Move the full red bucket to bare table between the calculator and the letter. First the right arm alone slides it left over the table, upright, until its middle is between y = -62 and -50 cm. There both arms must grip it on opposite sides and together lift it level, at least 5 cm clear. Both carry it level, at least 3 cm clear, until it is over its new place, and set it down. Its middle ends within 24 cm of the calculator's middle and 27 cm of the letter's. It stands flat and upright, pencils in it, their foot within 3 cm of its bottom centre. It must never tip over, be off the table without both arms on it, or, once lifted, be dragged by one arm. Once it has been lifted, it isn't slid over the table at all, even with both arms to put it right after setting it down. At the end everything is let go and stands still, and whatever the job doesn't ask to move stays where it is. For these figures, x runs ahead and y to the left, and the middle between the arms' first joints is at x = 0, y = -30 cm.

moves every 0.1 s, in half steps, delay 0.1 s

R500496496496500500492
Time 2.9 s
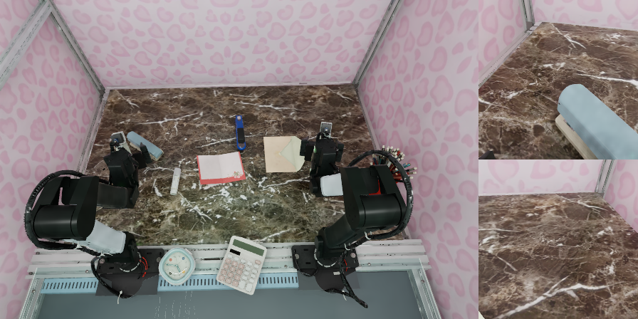C558 R572698393526534590596488477090 L399698386470531590595501532091

R501492490491498500492
R503462485492498502500
R505428484493496504504
R512394480498496505500
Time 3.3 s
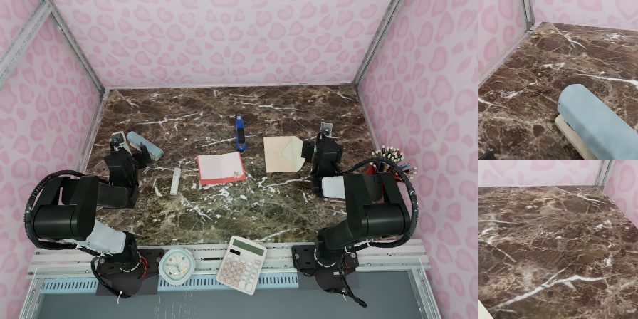C558 R572695391526537589597487478085 L399698386470531590595501532091

R517380473497494506500
R523390458492492507500
R526402447488490507500
R532420433488488507500
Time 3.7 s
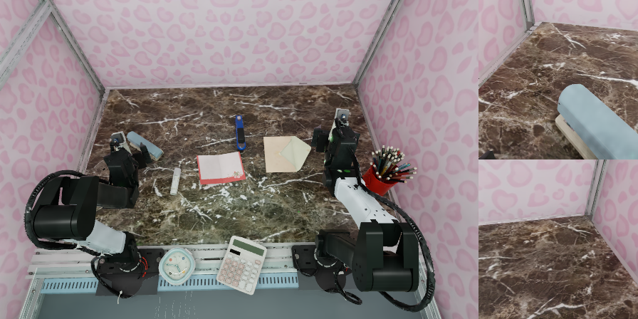C558 R578671386525532591597492477087 L399698386470531590595501532091

R536432424488484507500
R534454420489482506500
R526464427492480507500
R513474436494478506500
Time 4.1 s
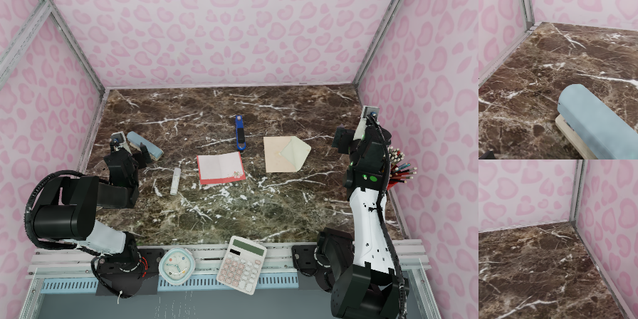C558 R590660373524535591597494477087 L399698386470531590595501532091

R511478437497476506500
R513476436500478504500
R513474436502478504500
R509478436504476503500
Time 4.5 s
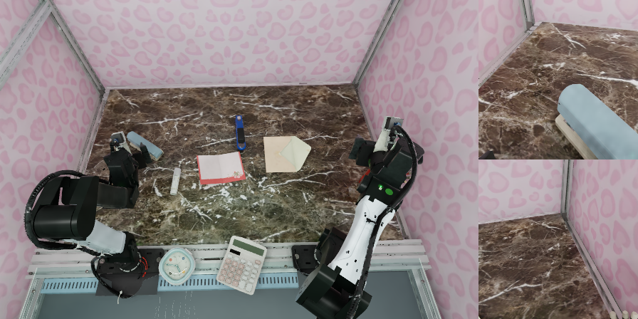C558 R597658362523537590597496477087 L399698386470531590595501532091

R506484435505474502500
R502490437505474502500
R499496439504476500500
R498500442506478499500
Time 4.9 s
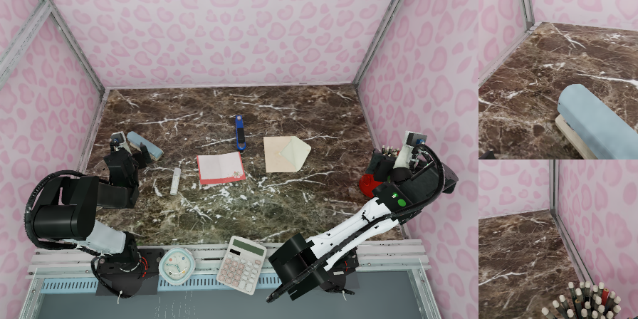C558 R605657350523536590597496477087 L399698386470531590595501532091

R500508445505480502500
R497520445505480502500
R496526446507480501500
R485516467509482500500
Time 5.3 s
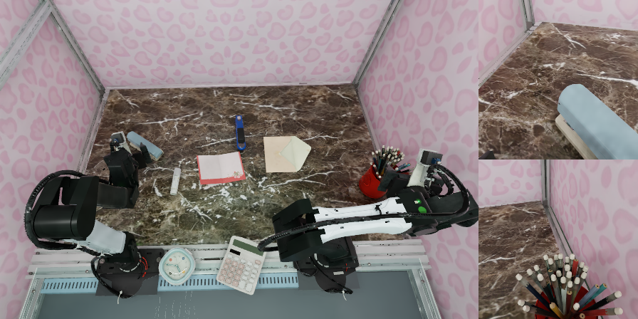C558 R611662338523538590597496476087 L399698386470531590595501532091

R480524476510482497500
R484532479509484495500
R489530479510490497500
R490550485511492503500
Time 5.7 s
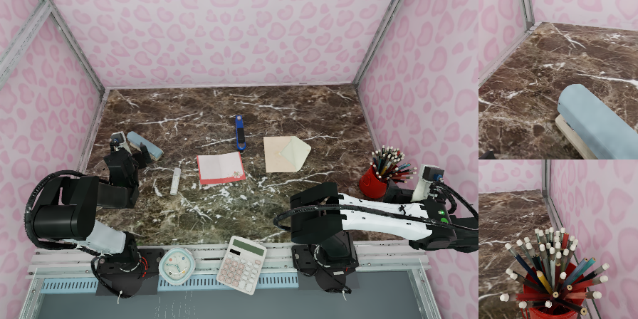C558 R614668332522539590598492480087 L399698386470531590595501532091

R486564496512494505500
R487568498512496505500
R492542502513498502500
R496532505513498502500
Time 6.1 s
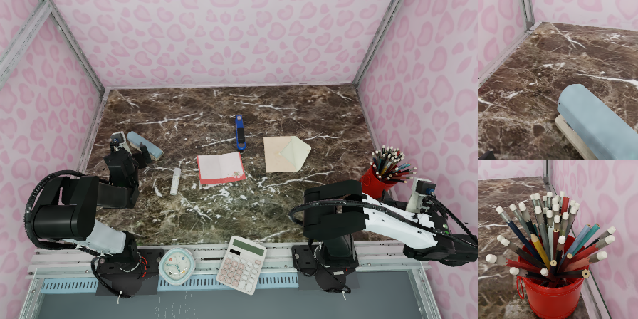C558 R613681330520540590598495481087 L399698386470531590595501532091

R491526509514498504500
R488530511514498509500
R486528512514498509500
R488520511514498509500
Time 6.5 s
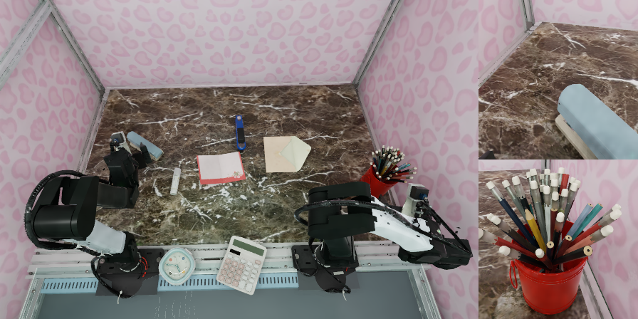C558 R614687330521539590598492481087 L399698386470531590595501532091

R488512511513498511500
R486508512514498513500
R483508514515498515500
R476512515514498517500
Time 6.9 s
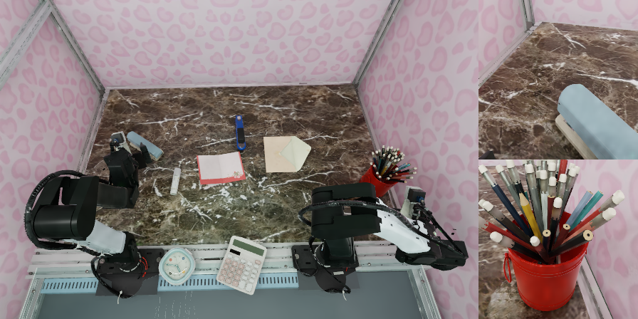C558 R615690330521539590598491481087 L399698386470531590595501532091

R476512515514498517500
R476506515514498517500
R480502513513498516500
R480498513513498516500
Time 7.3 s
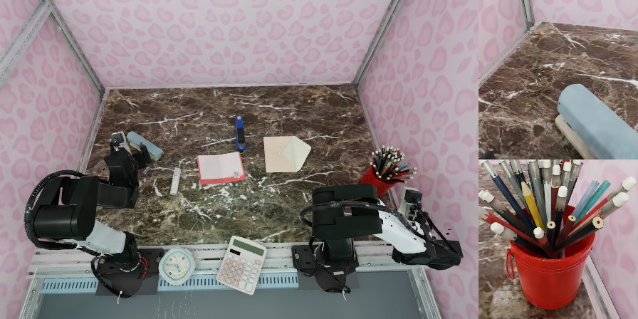C558 R614692331521539590598493481087 L399698386470531590595501532091

R481496510513496516500
R479496511513496516500
R479494511513496516500
R481490510513498511500
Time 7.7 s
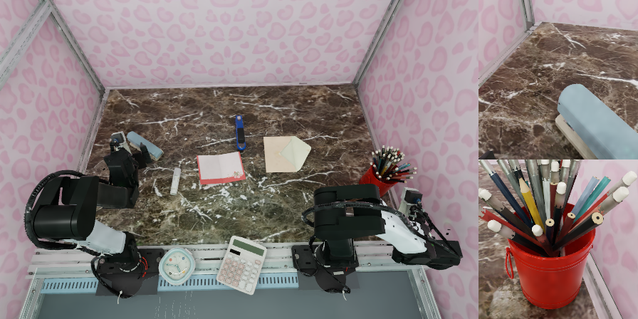C558 R614692331520539590598494481087 L399698386470531590595501532091

R481492510513498511500
R484494509509498509500
R488496504506498506500
R494498501
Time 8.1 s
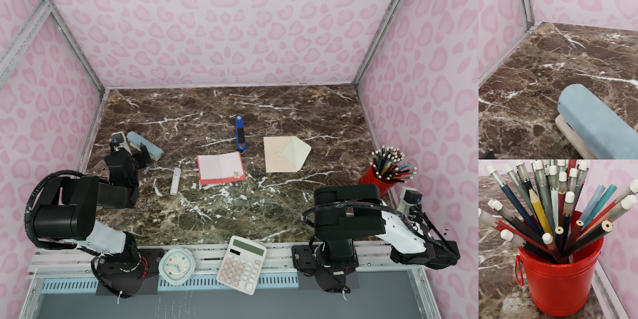C558 R612691332517535592598499482087 L399698386470531590595501532091

hold
hold
R504502498
R504502498
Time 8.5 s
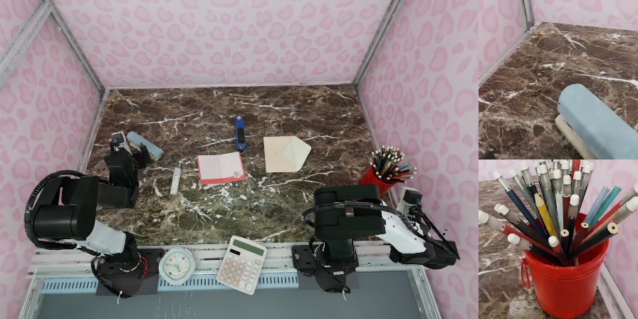C558 R611691332517534593598501482087 L399698386470531590595501532091

R504502498
R504502498
hold
hold
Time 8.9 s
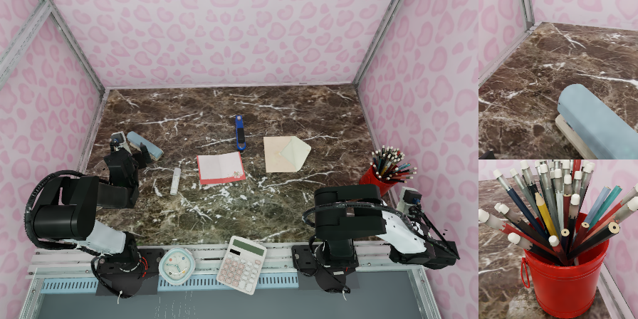C558 R611691332516534593598500482087 L399698386470531590595501532091

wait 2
R519498506500506500500
R533496511500510500500
R536496524500510500500
R531496533497510499500
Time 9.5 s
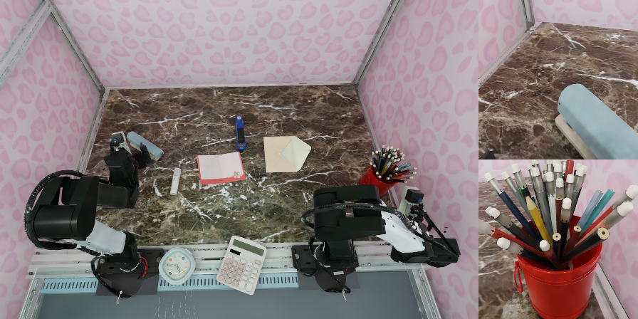C558 R613691335517533593598500482087 L399698386470531590595501532091

R531498540496510497500
R534498543495512496500
R533500544496512497500 L515500499498510501500
R529500546496512497500 L529498498496518500500
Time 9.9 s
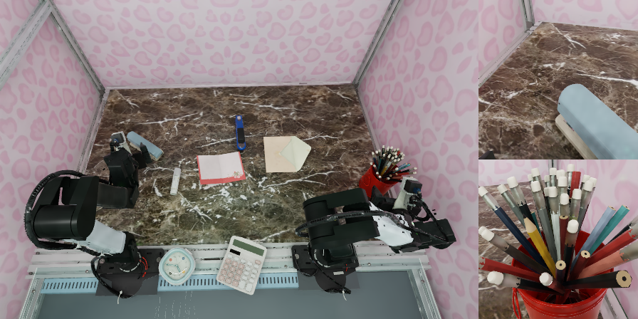C558 R614691342515533593599501483087 L399698386470532590595501532091

R527500542498510496500 L552490495496532500500
R526502536498512496500 L570478491498544501500
R530502529497512495500 L587470489499554503500
R529500528497512495500 L595474487499558503500
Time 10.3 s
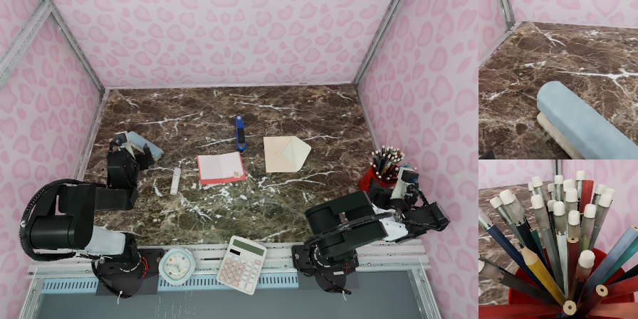C558 R614692349514534593599503484087 L406696385485532593599500516091

R528498526497512495500 L598478488497560504500
R526498527499512494500 L599482485497562504500
R521500525497508495500 L601482484497562504500
R514502526498506496500 L602474486499562503500
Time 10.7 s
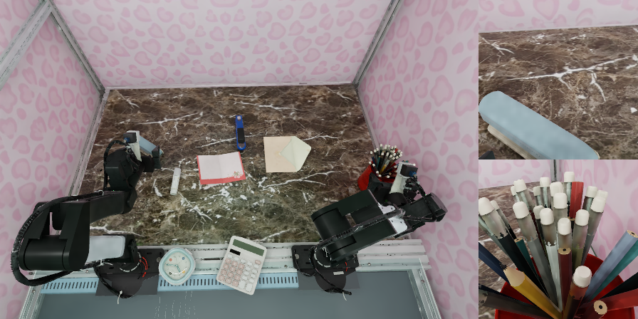C558 R615693354514534593599502484088 L419694383511534593599500489091

R516500516498506496500 L603468489502562504500
R516498509498508496500 L602458495505562502500
R498500501498498496482 L602456495508562502500
R478502501499486494482 L602458490507562501500
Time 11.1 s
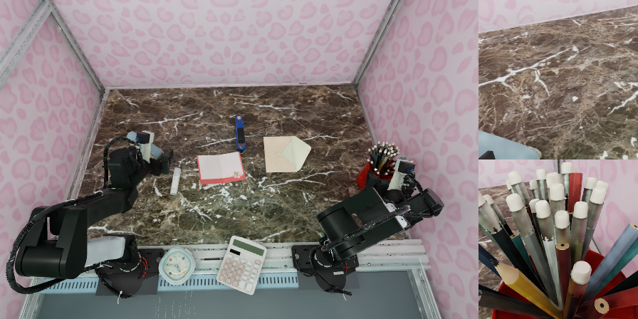C558 R614694356512535593599504485087 L433692381536536586592499461091

R450506495500472496484 L601464489507562501500
R425510491499460498484 L601470489505562502500
R412510489497456499484 L600474487504562503500
R407510487497452499490 L599472485505562502500
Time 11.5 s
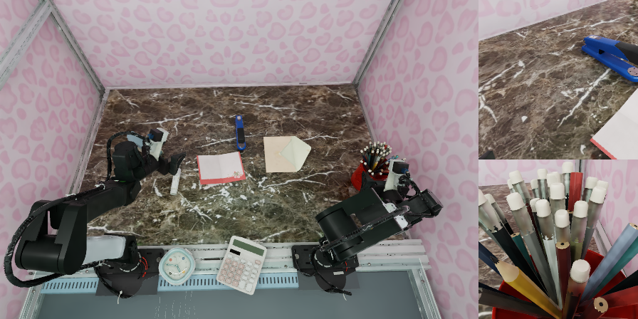C558 R605694355495534594600502505087 L449689379562536570575499434091

R406508485497454499490 L598472483505562502500
R406504485497454499490 L597478482504562500500
R404504486497452499490 L596480480504564500500
R403502489500450500490 L595482478504564498500
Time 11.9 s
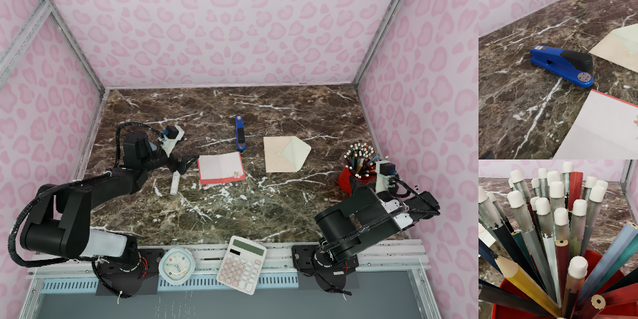C558 R595694354477534591597500524087 L461688378577536553557499418091

R402502492500448500490 L594484476504562498500
R401500490499448498490 L593484475502562499500
R399500491497448499490 L591488471502562499500
R402500492497450499490 L589490470502562499500
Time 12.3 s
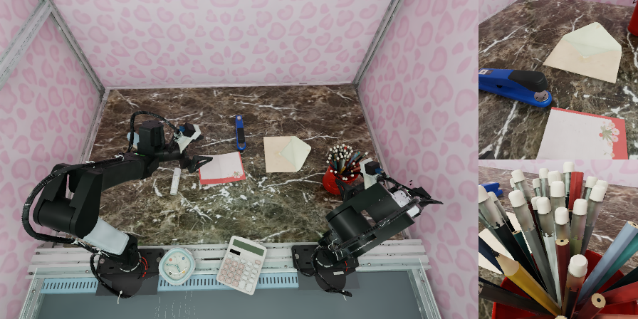C558 R582694354454534582587499549087 L475687377589536529531499405091

R403500493497450499490 L587494467499562498500
R406502494496450500490 L585498463497562499500
R407500496496452500490 L582498462496562497500
R405500497496454500490 L578500460495562498500
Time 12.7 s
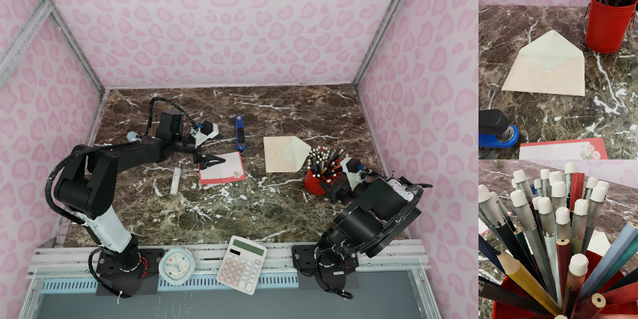C558 R564693355431533564568499573086 L491687375593537500500500400091

R435500497496470500490 L552500461495548498500
R444500496496476500490 L551502459494546497500
R445500496496478497490 L556502456492548498500
R447498495499478498490 L575500466494548497500
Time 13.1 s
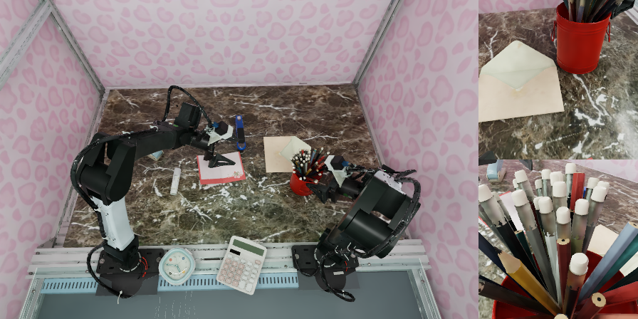C558 R555693355423534554557499582086 L499689373591538483482500402091

R457500492497482499490 L575502466494542497500
R476500493496492500490 L558500464491534496500
R485500494 L544498467489524497500
R490500494 L538496473491518496500
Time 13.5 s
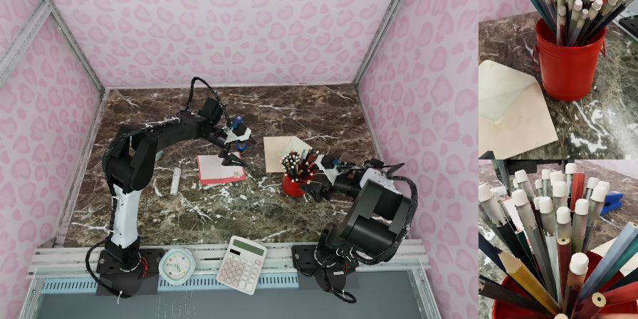C558 R550693354419534547550499587086 L511691371586539468465501406091

R494500494 L532494476491512496500
R494500494 L532494478493510495500
R494500494 L527492483493508495500
R494500494 L524490489493508495500
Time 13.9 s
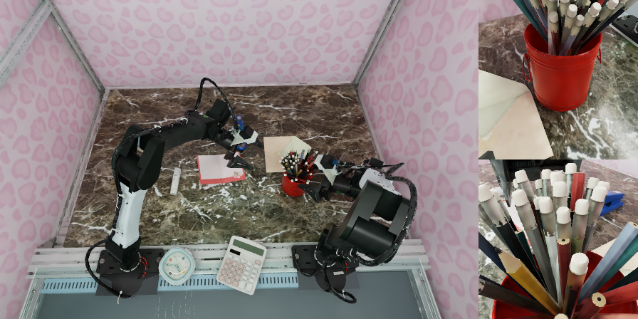C558 R550693354419535547550499587086 L515692369585539465461501408091

R495500496498500501514 L522490490493506495500
R496500497498500501506 L523492488493506495500
R499500498498500501505 L523494483491506496500
L521496484491508496500
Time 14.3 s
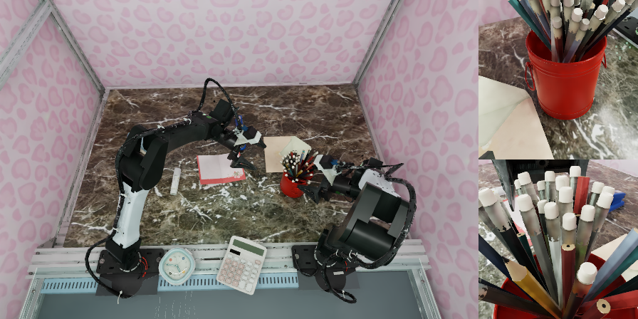C558 R550693354419535547550499587091 L518692369585538464461501408091

L516496487491506496500
L510492490494506497500
L506488490494504497500
L506488490494504497500
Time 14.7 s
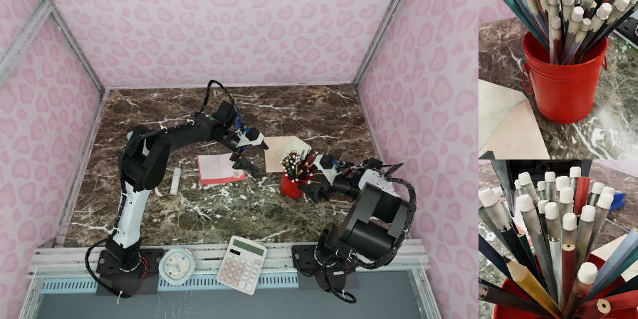C558 R550693354419535547550500587091 L519693368585538463460500408091

L506488490494504497500
L506488490494504497500
L506488490494504497500
L504490491494504497500
L502496495495504498500
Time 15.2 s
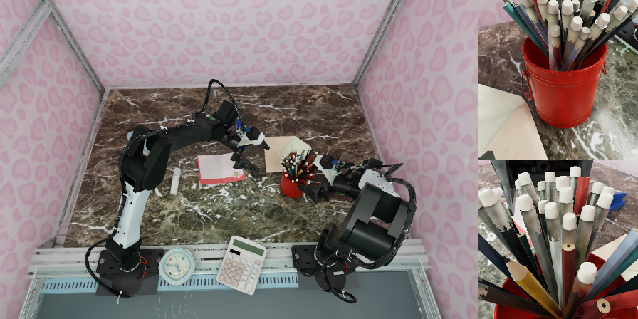C558 R550693354419535547550500587091 L520691367585536461459500409091

hold
L497504499
L496504497
hold
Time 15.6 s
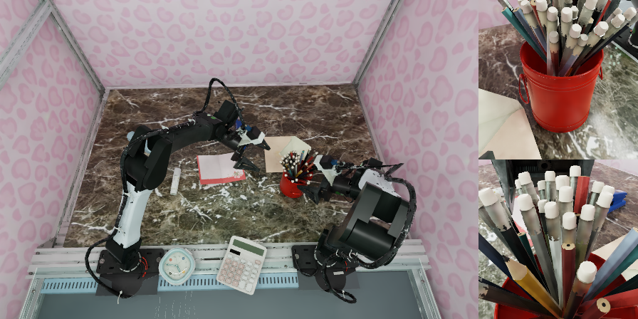C558 R549693354419535547550501587091 L520692367584536460458497409091

hold
hold
R498498501 L511498503504498498500
L521496505504496498500
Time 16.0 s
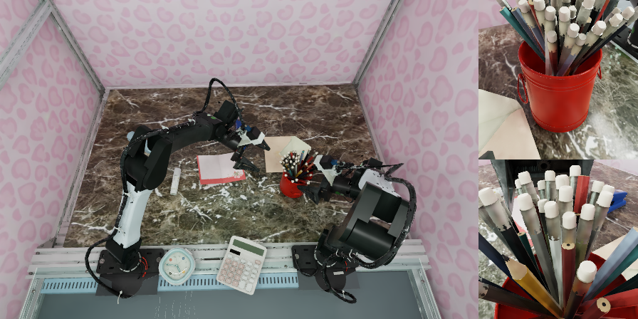C558 R549693354419535546550501587091 L520692367584536460458498409091

L544496497505494497500
R496498502 L562498489505494497500
R496498502 L574504481504494500500
R496498502 L572510482504494503500
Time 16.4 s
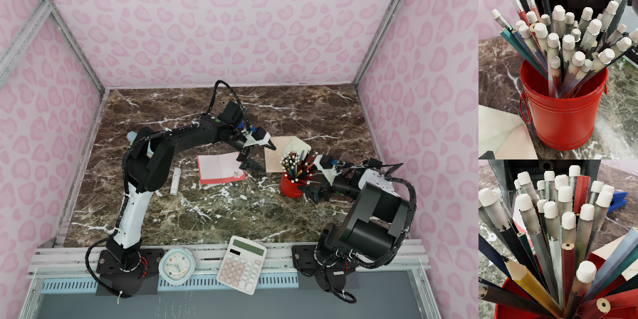C558 R549693354419535546550501587091 L529689363585533459456501410091

L553518492503492505500
L544518501503490505500
R499500503 L540510506505490504500
L538504507505490502500
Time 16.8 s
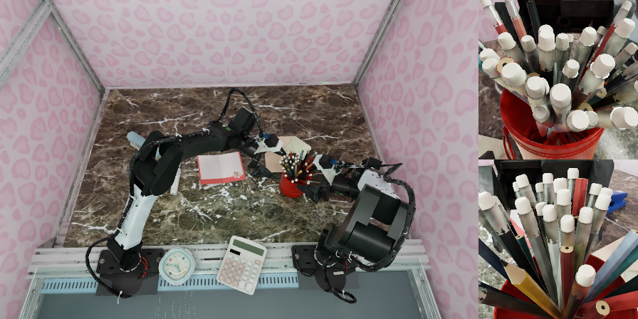C558 R549693354419535547550501587091 L535692359584534458456498410091

L537502505507492501500
L533500507507492501500
L530502509507492501500
R498500501 L526502511507492501500
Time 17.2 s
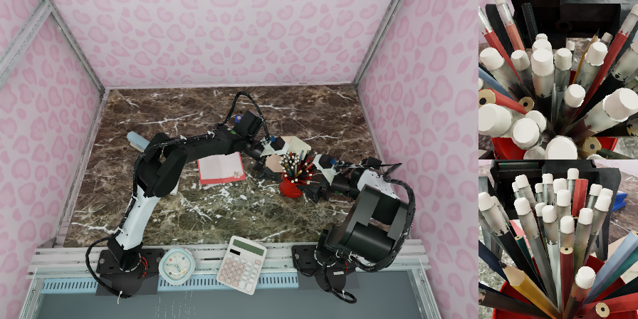C558 R549693354419535547550500587091 L538692358584535458456498410091

R498502501 L524502507507492501500
L525504505507494501500
L522502504506494499500
L519502506504494500500
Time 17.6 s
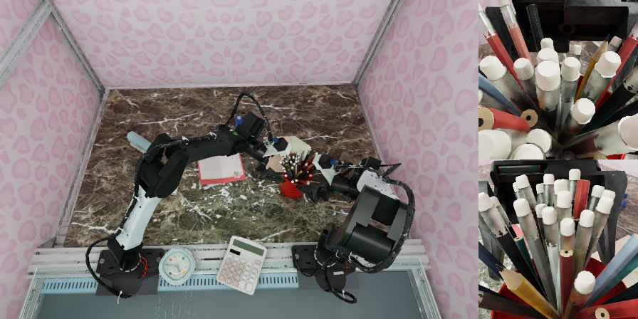C558 R549693354419535547550500587091 L540693357584535459456499410091

L516502505504494500500
L515502506504496500500
L515502506504496500500
L512500505504496500500
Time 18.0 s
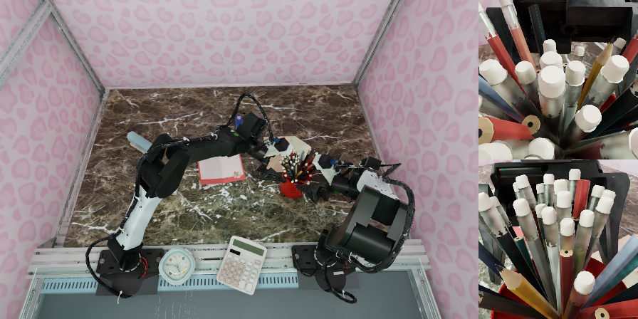C558 R549693354419535547550500587091 L541693357584535459457499410091

L510498506504496500500
L506498506
L503498505
L501496506
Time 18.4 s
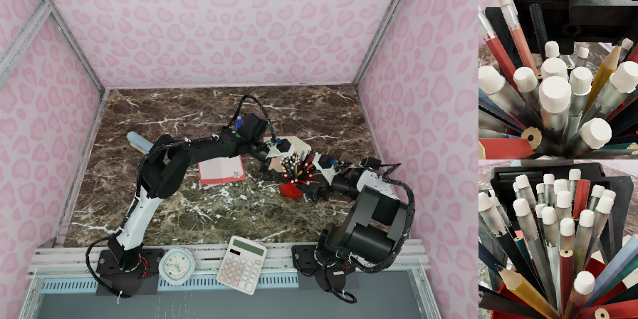C558 R549693354419535547550500587091 L542693357585536460457500410091

L500498504
L500498504
L499498503
hold
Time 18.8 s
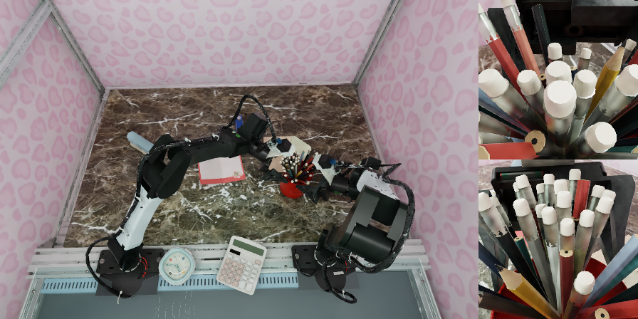C558 R549693354419535547550500587091 L542693358585536461458501409091

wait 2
R500500500500500500479 L499498503500500500479
R500500500500500500479 L498500501500500500479
R500500500500500500480 L499500503500500500482
R500500500500500500481 L499498503500500500482
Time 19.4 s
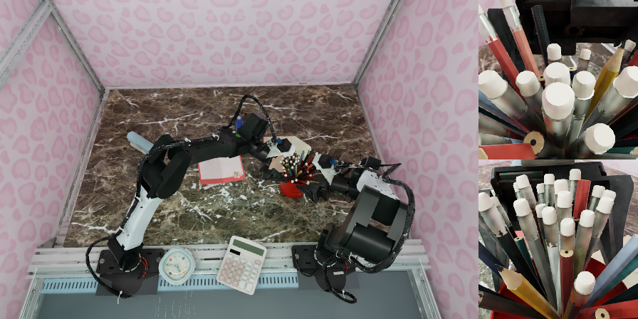C558 R549693354419535547550500587090 L542693358585536461458501409089

R500500500500500500481 L499498503500500500482
R497490495495500503490 L497492499499500503490
R493480490489500506490 L495486496496500505490
R492454489489500506490 L496462493494500506490
R490428490491500505490 L496438493496500505490
R493410495496498505490 L500414500500498500490
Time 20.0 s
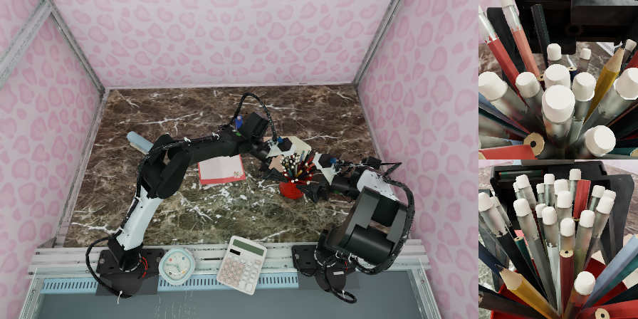C558 R549691354419537546551503586090 L542691357584536459457497410089

R492402498500498504490 L498402505505494497490
R478408496500496509490 L487402505507488496490
R467414493500494509490 L479402502509482495490
R447424490500488509490 L454414491507476496490
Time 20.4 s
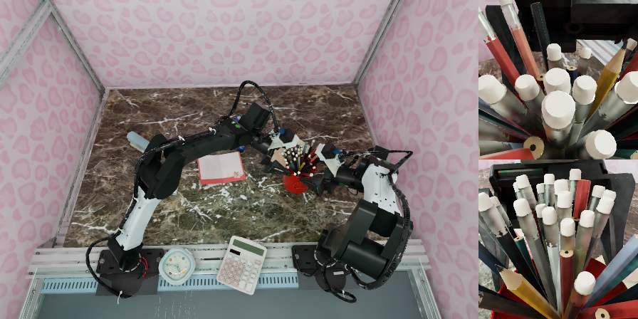C558 R548680355420539546550500587090 L542680358585535461458500409089

R433434486499484510490 L438422481507470496490
R446450488499488510490 L451438485507474496490
R446456493504488507490 L451446485508474493490
R443464495505488504490 L446456484507474492490
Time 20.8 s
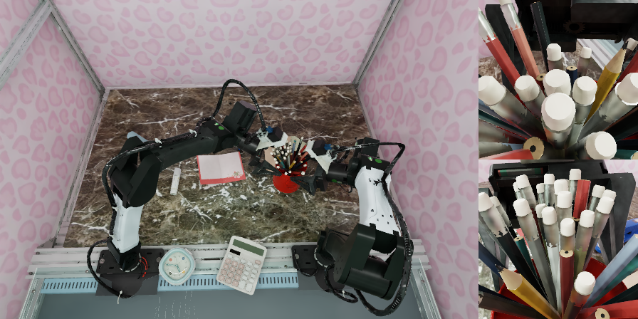C558 R539674352416538538542501591090 L532674354588537469467499406089

R445470496503490505490 L450462484507474492490
R443472495506490506490 L447468481508474493490
R438478499506492506490 L442476481508474493490
R446480504506494506490 L448478485508476493490
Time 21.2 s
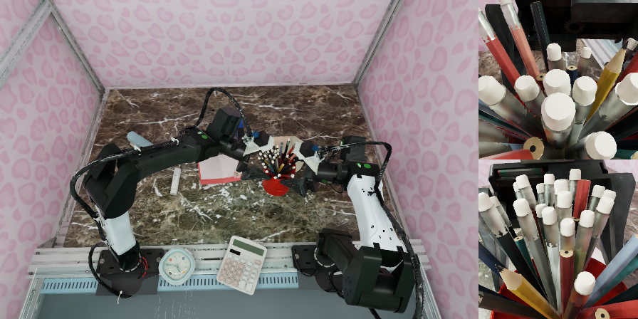C558 R528674348412537529532502595090 L521674350590537477476498403089

R441476505507494505490 L445478482508476493490
R438474504511494503490 L442480481510476493490
R434476504512494505490 L436484478508474493490
R428472502515494506490 L432484475510476493490
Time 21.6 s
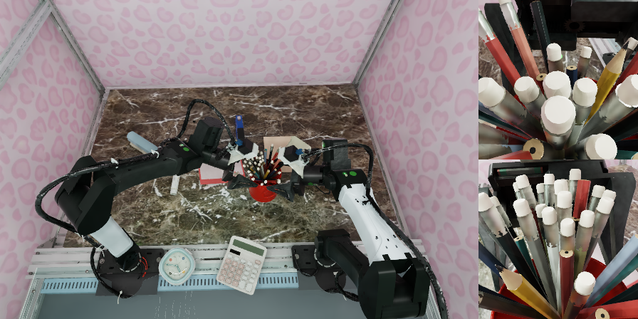C558 R516675343409537518521505598090 L509675344591539487487496401089

R426470506517496507490 L430484476511478492490
R427466508520496507490 L430484476511480492490
R425472504519496510490 L433488477515484490490
R423482501520494512490 L434494479517486489490
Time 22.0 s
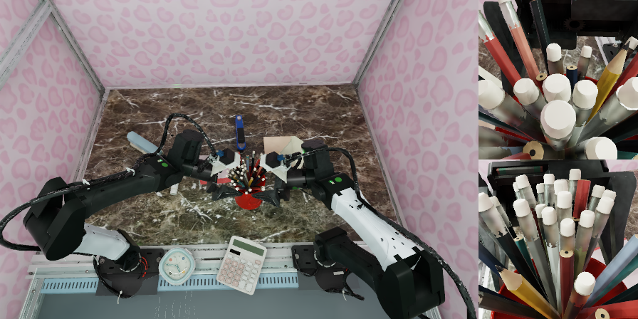C558 R506676339408537511513504599090 L499676339592540495496497400089

R431484503520496512490 L445494482516490487490
R445496503520496512490 L459502491519492485490
R453508501521494514490 L470508498522494481490
R468522504517496511490 L481522503519496485490
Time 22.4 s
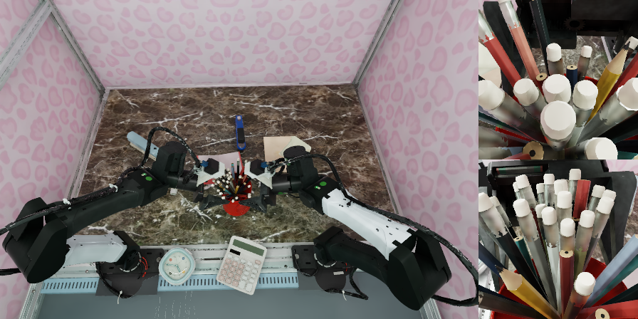C558 R497683335408538506508504600090 L489684335592540500501497400089

R481522506515498510490 L491522505516498487490
R489514508512500509490 L498514508516500487490
R493510508511500508490 L499508507514500488490
R495506507511500508490 L499504507514500488490
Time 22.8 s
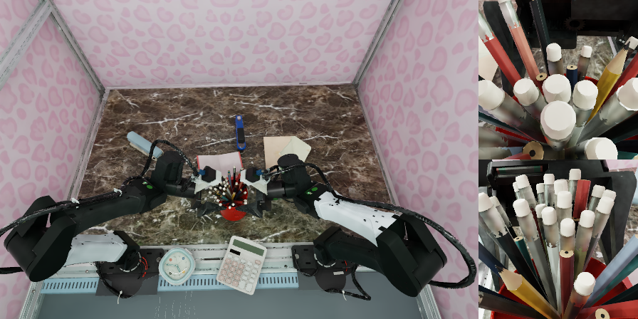C558 R496690335407537505507504600090 L488690335592540500502497400089

R495500507511500508490 L499498507514500488490
R495498507511500508490 L499496507512500489490
R495496507511500508490 L499494507512500489490
R495496507511500508490 L499494507512500489490
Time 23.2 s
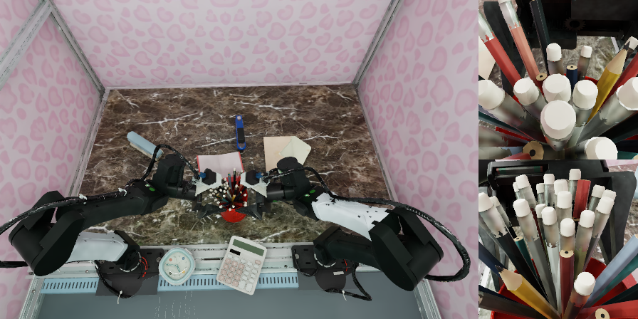C558 R496693335407537505507504600090 L489693335592540500502497400089

R493496508511500508490 L499496507512500489490
R495498507510500506490 L499496507512500489490
R497504506507500505490 L498502505511500492490
R497508504504500503490 L498506501508500493490
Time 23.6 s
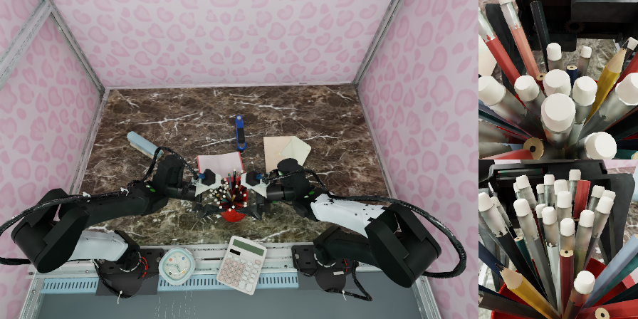C558 R496693335407535506507502600090 L488693336593538501501499400089

R498512501 L497510499506500494490
R497510499 L499508498505500497490
R497510499 L497508499
R499510498 L497508499
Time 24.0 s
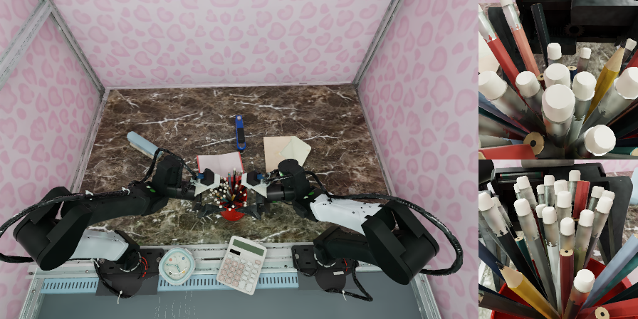C558 R496693336406534507508501600090 L488693336593536501501500400089

R499510498 L497508499
R499510498 L497508499
R499510498 L497508499
R499510498 L497508499
R498510496 L497508499
R502510499 L496508500
R503510501 L493508504
R512508498500498496514 L493508504
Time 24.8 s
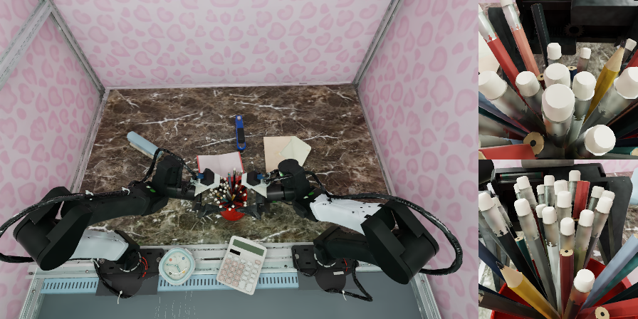C558 R496693336406534507508501600090 L488693336593536501501500400089

R521504493498496496500 L496508500
R544500485497494495500 L496508500
R560488481496494497500 L496508500
R568466486 L494508501
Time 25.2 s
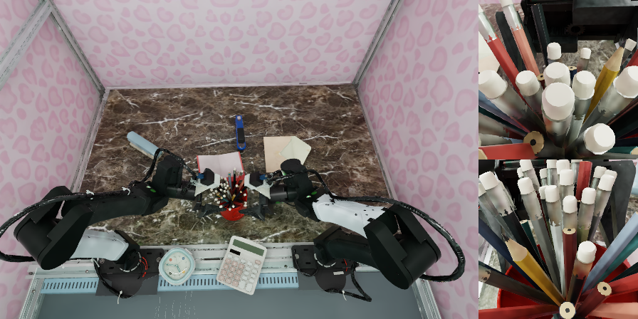C558 R503694335407536506508504600091 L488693336593536501501500400089

R566456487503496501500 L494508501
R547452495505496502500 L493508499
R531448499508496502500 L495508498
R515464499506494503500 L485506497501500502514
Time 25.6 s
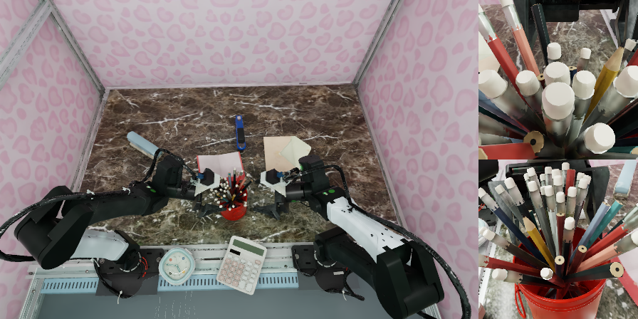C558 R510689335407536507509503600091 L488693336593535501501501400089

R506474499505494502500 L477506494
R503480501506496503500 L456500490497502504500
R501478506508498502500 L444488480495504503500
R499478510509500504500 L457484475494508501500
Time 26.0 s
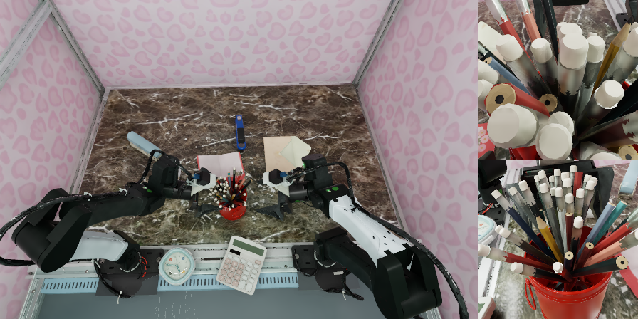C558 R511688333407537504507505600091 L483693339593537506505504400091

R499476512509500504500 L462484468491510500500
R499478512509500504500 L469490467487512500500
R499482510508500502500 L469482471488510499500
R499492503 L474478473490510499500
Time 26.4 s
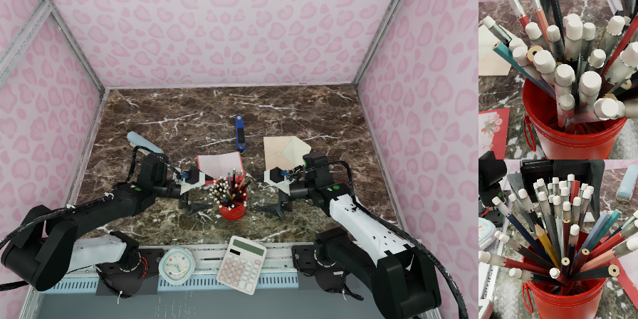C558 R511686334407535506507502600091 L476692338592538506505504400091

L482474476491510496500
L491474480493510495500
L496470484494508494500
L498466488495508496500
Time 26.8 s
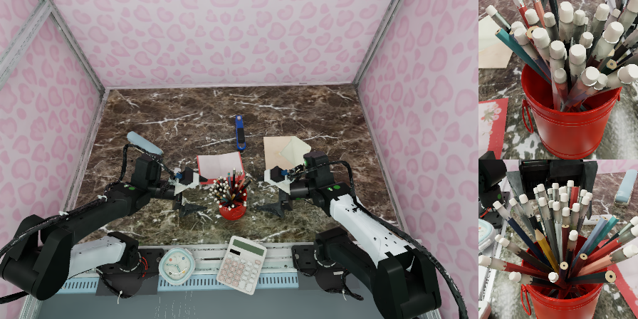C558 R511685334406535506507501600091 L473692336592538504504502400091

L497460490497506495500
L496458493499506494500
L497464490496506493500
L501472488494506494500
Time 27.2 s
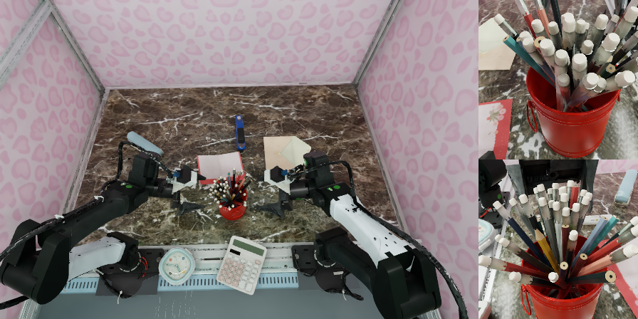C558 R511685334406535506507501600091 L472689337592538506505504400091

L504474486494506494500
L504474486494508494500
L504474486494508494500
L504474486494506494500
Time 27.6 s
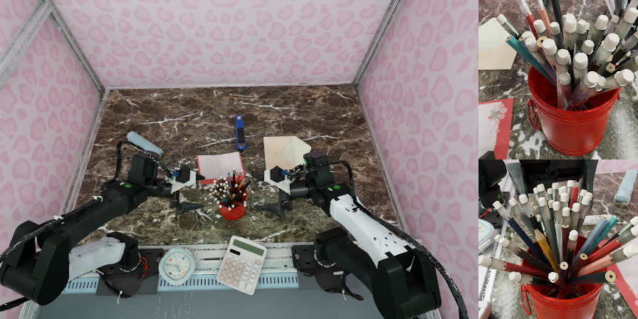C558 R511685334406535506507501600091 L472689337592538505504503400091

L505478488497506495500
L502486492495504496500
L502494495
hold
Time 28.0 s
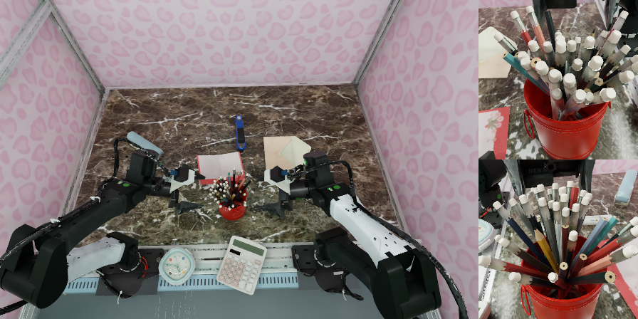C558 R511685334406535506507501600091 L472685336594535502501502400091

hold
hold
hold
L501504502
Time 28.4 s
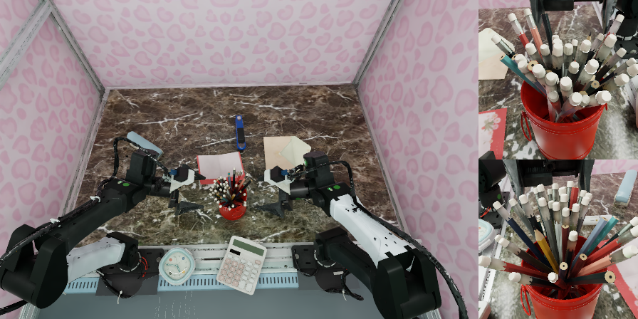C558 R511685334406535506507501600091 L472685335594535502501501400091

hold
hold
hold
hold
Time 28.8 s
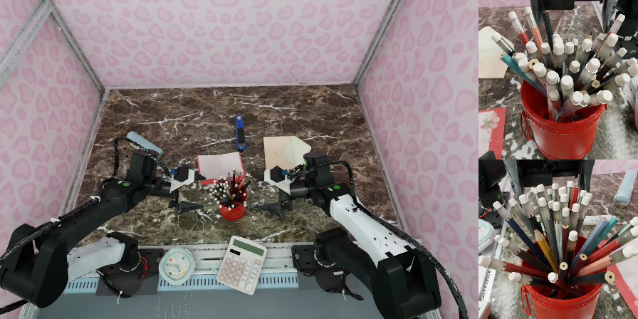C558 R511685334406535506507501600091 L472686336594535501501500400091

hold
hold
hold
hold
hold
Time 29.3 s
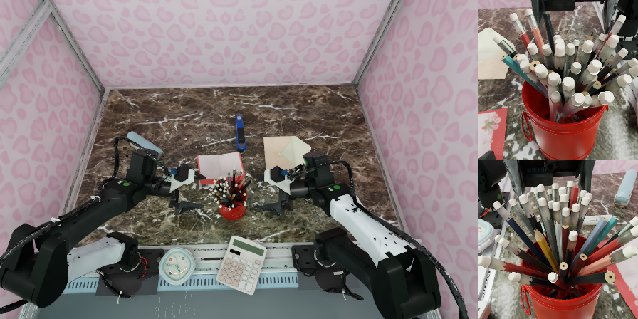C558 R511685334406535506507501600091 L472685336594535502501501400091

hold
hold
hold
hold
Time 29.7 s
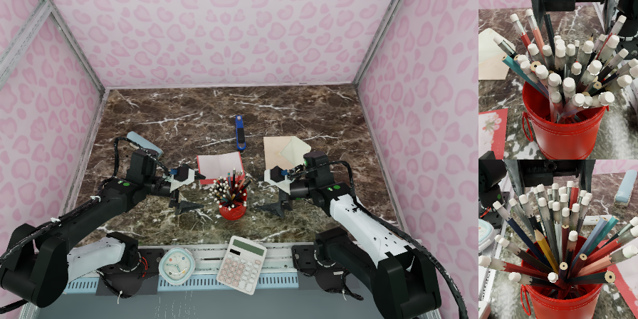C558 R511685334406535506507501600091 L472685336594535502501501400091

hold
hold
hold
hold
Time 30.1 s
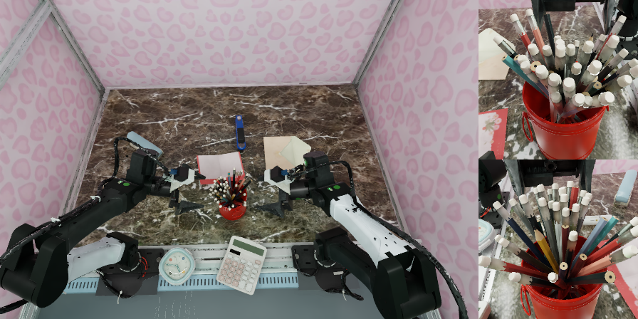C558 R511685334406535506507501600091 L472685336594535502501501400091

done
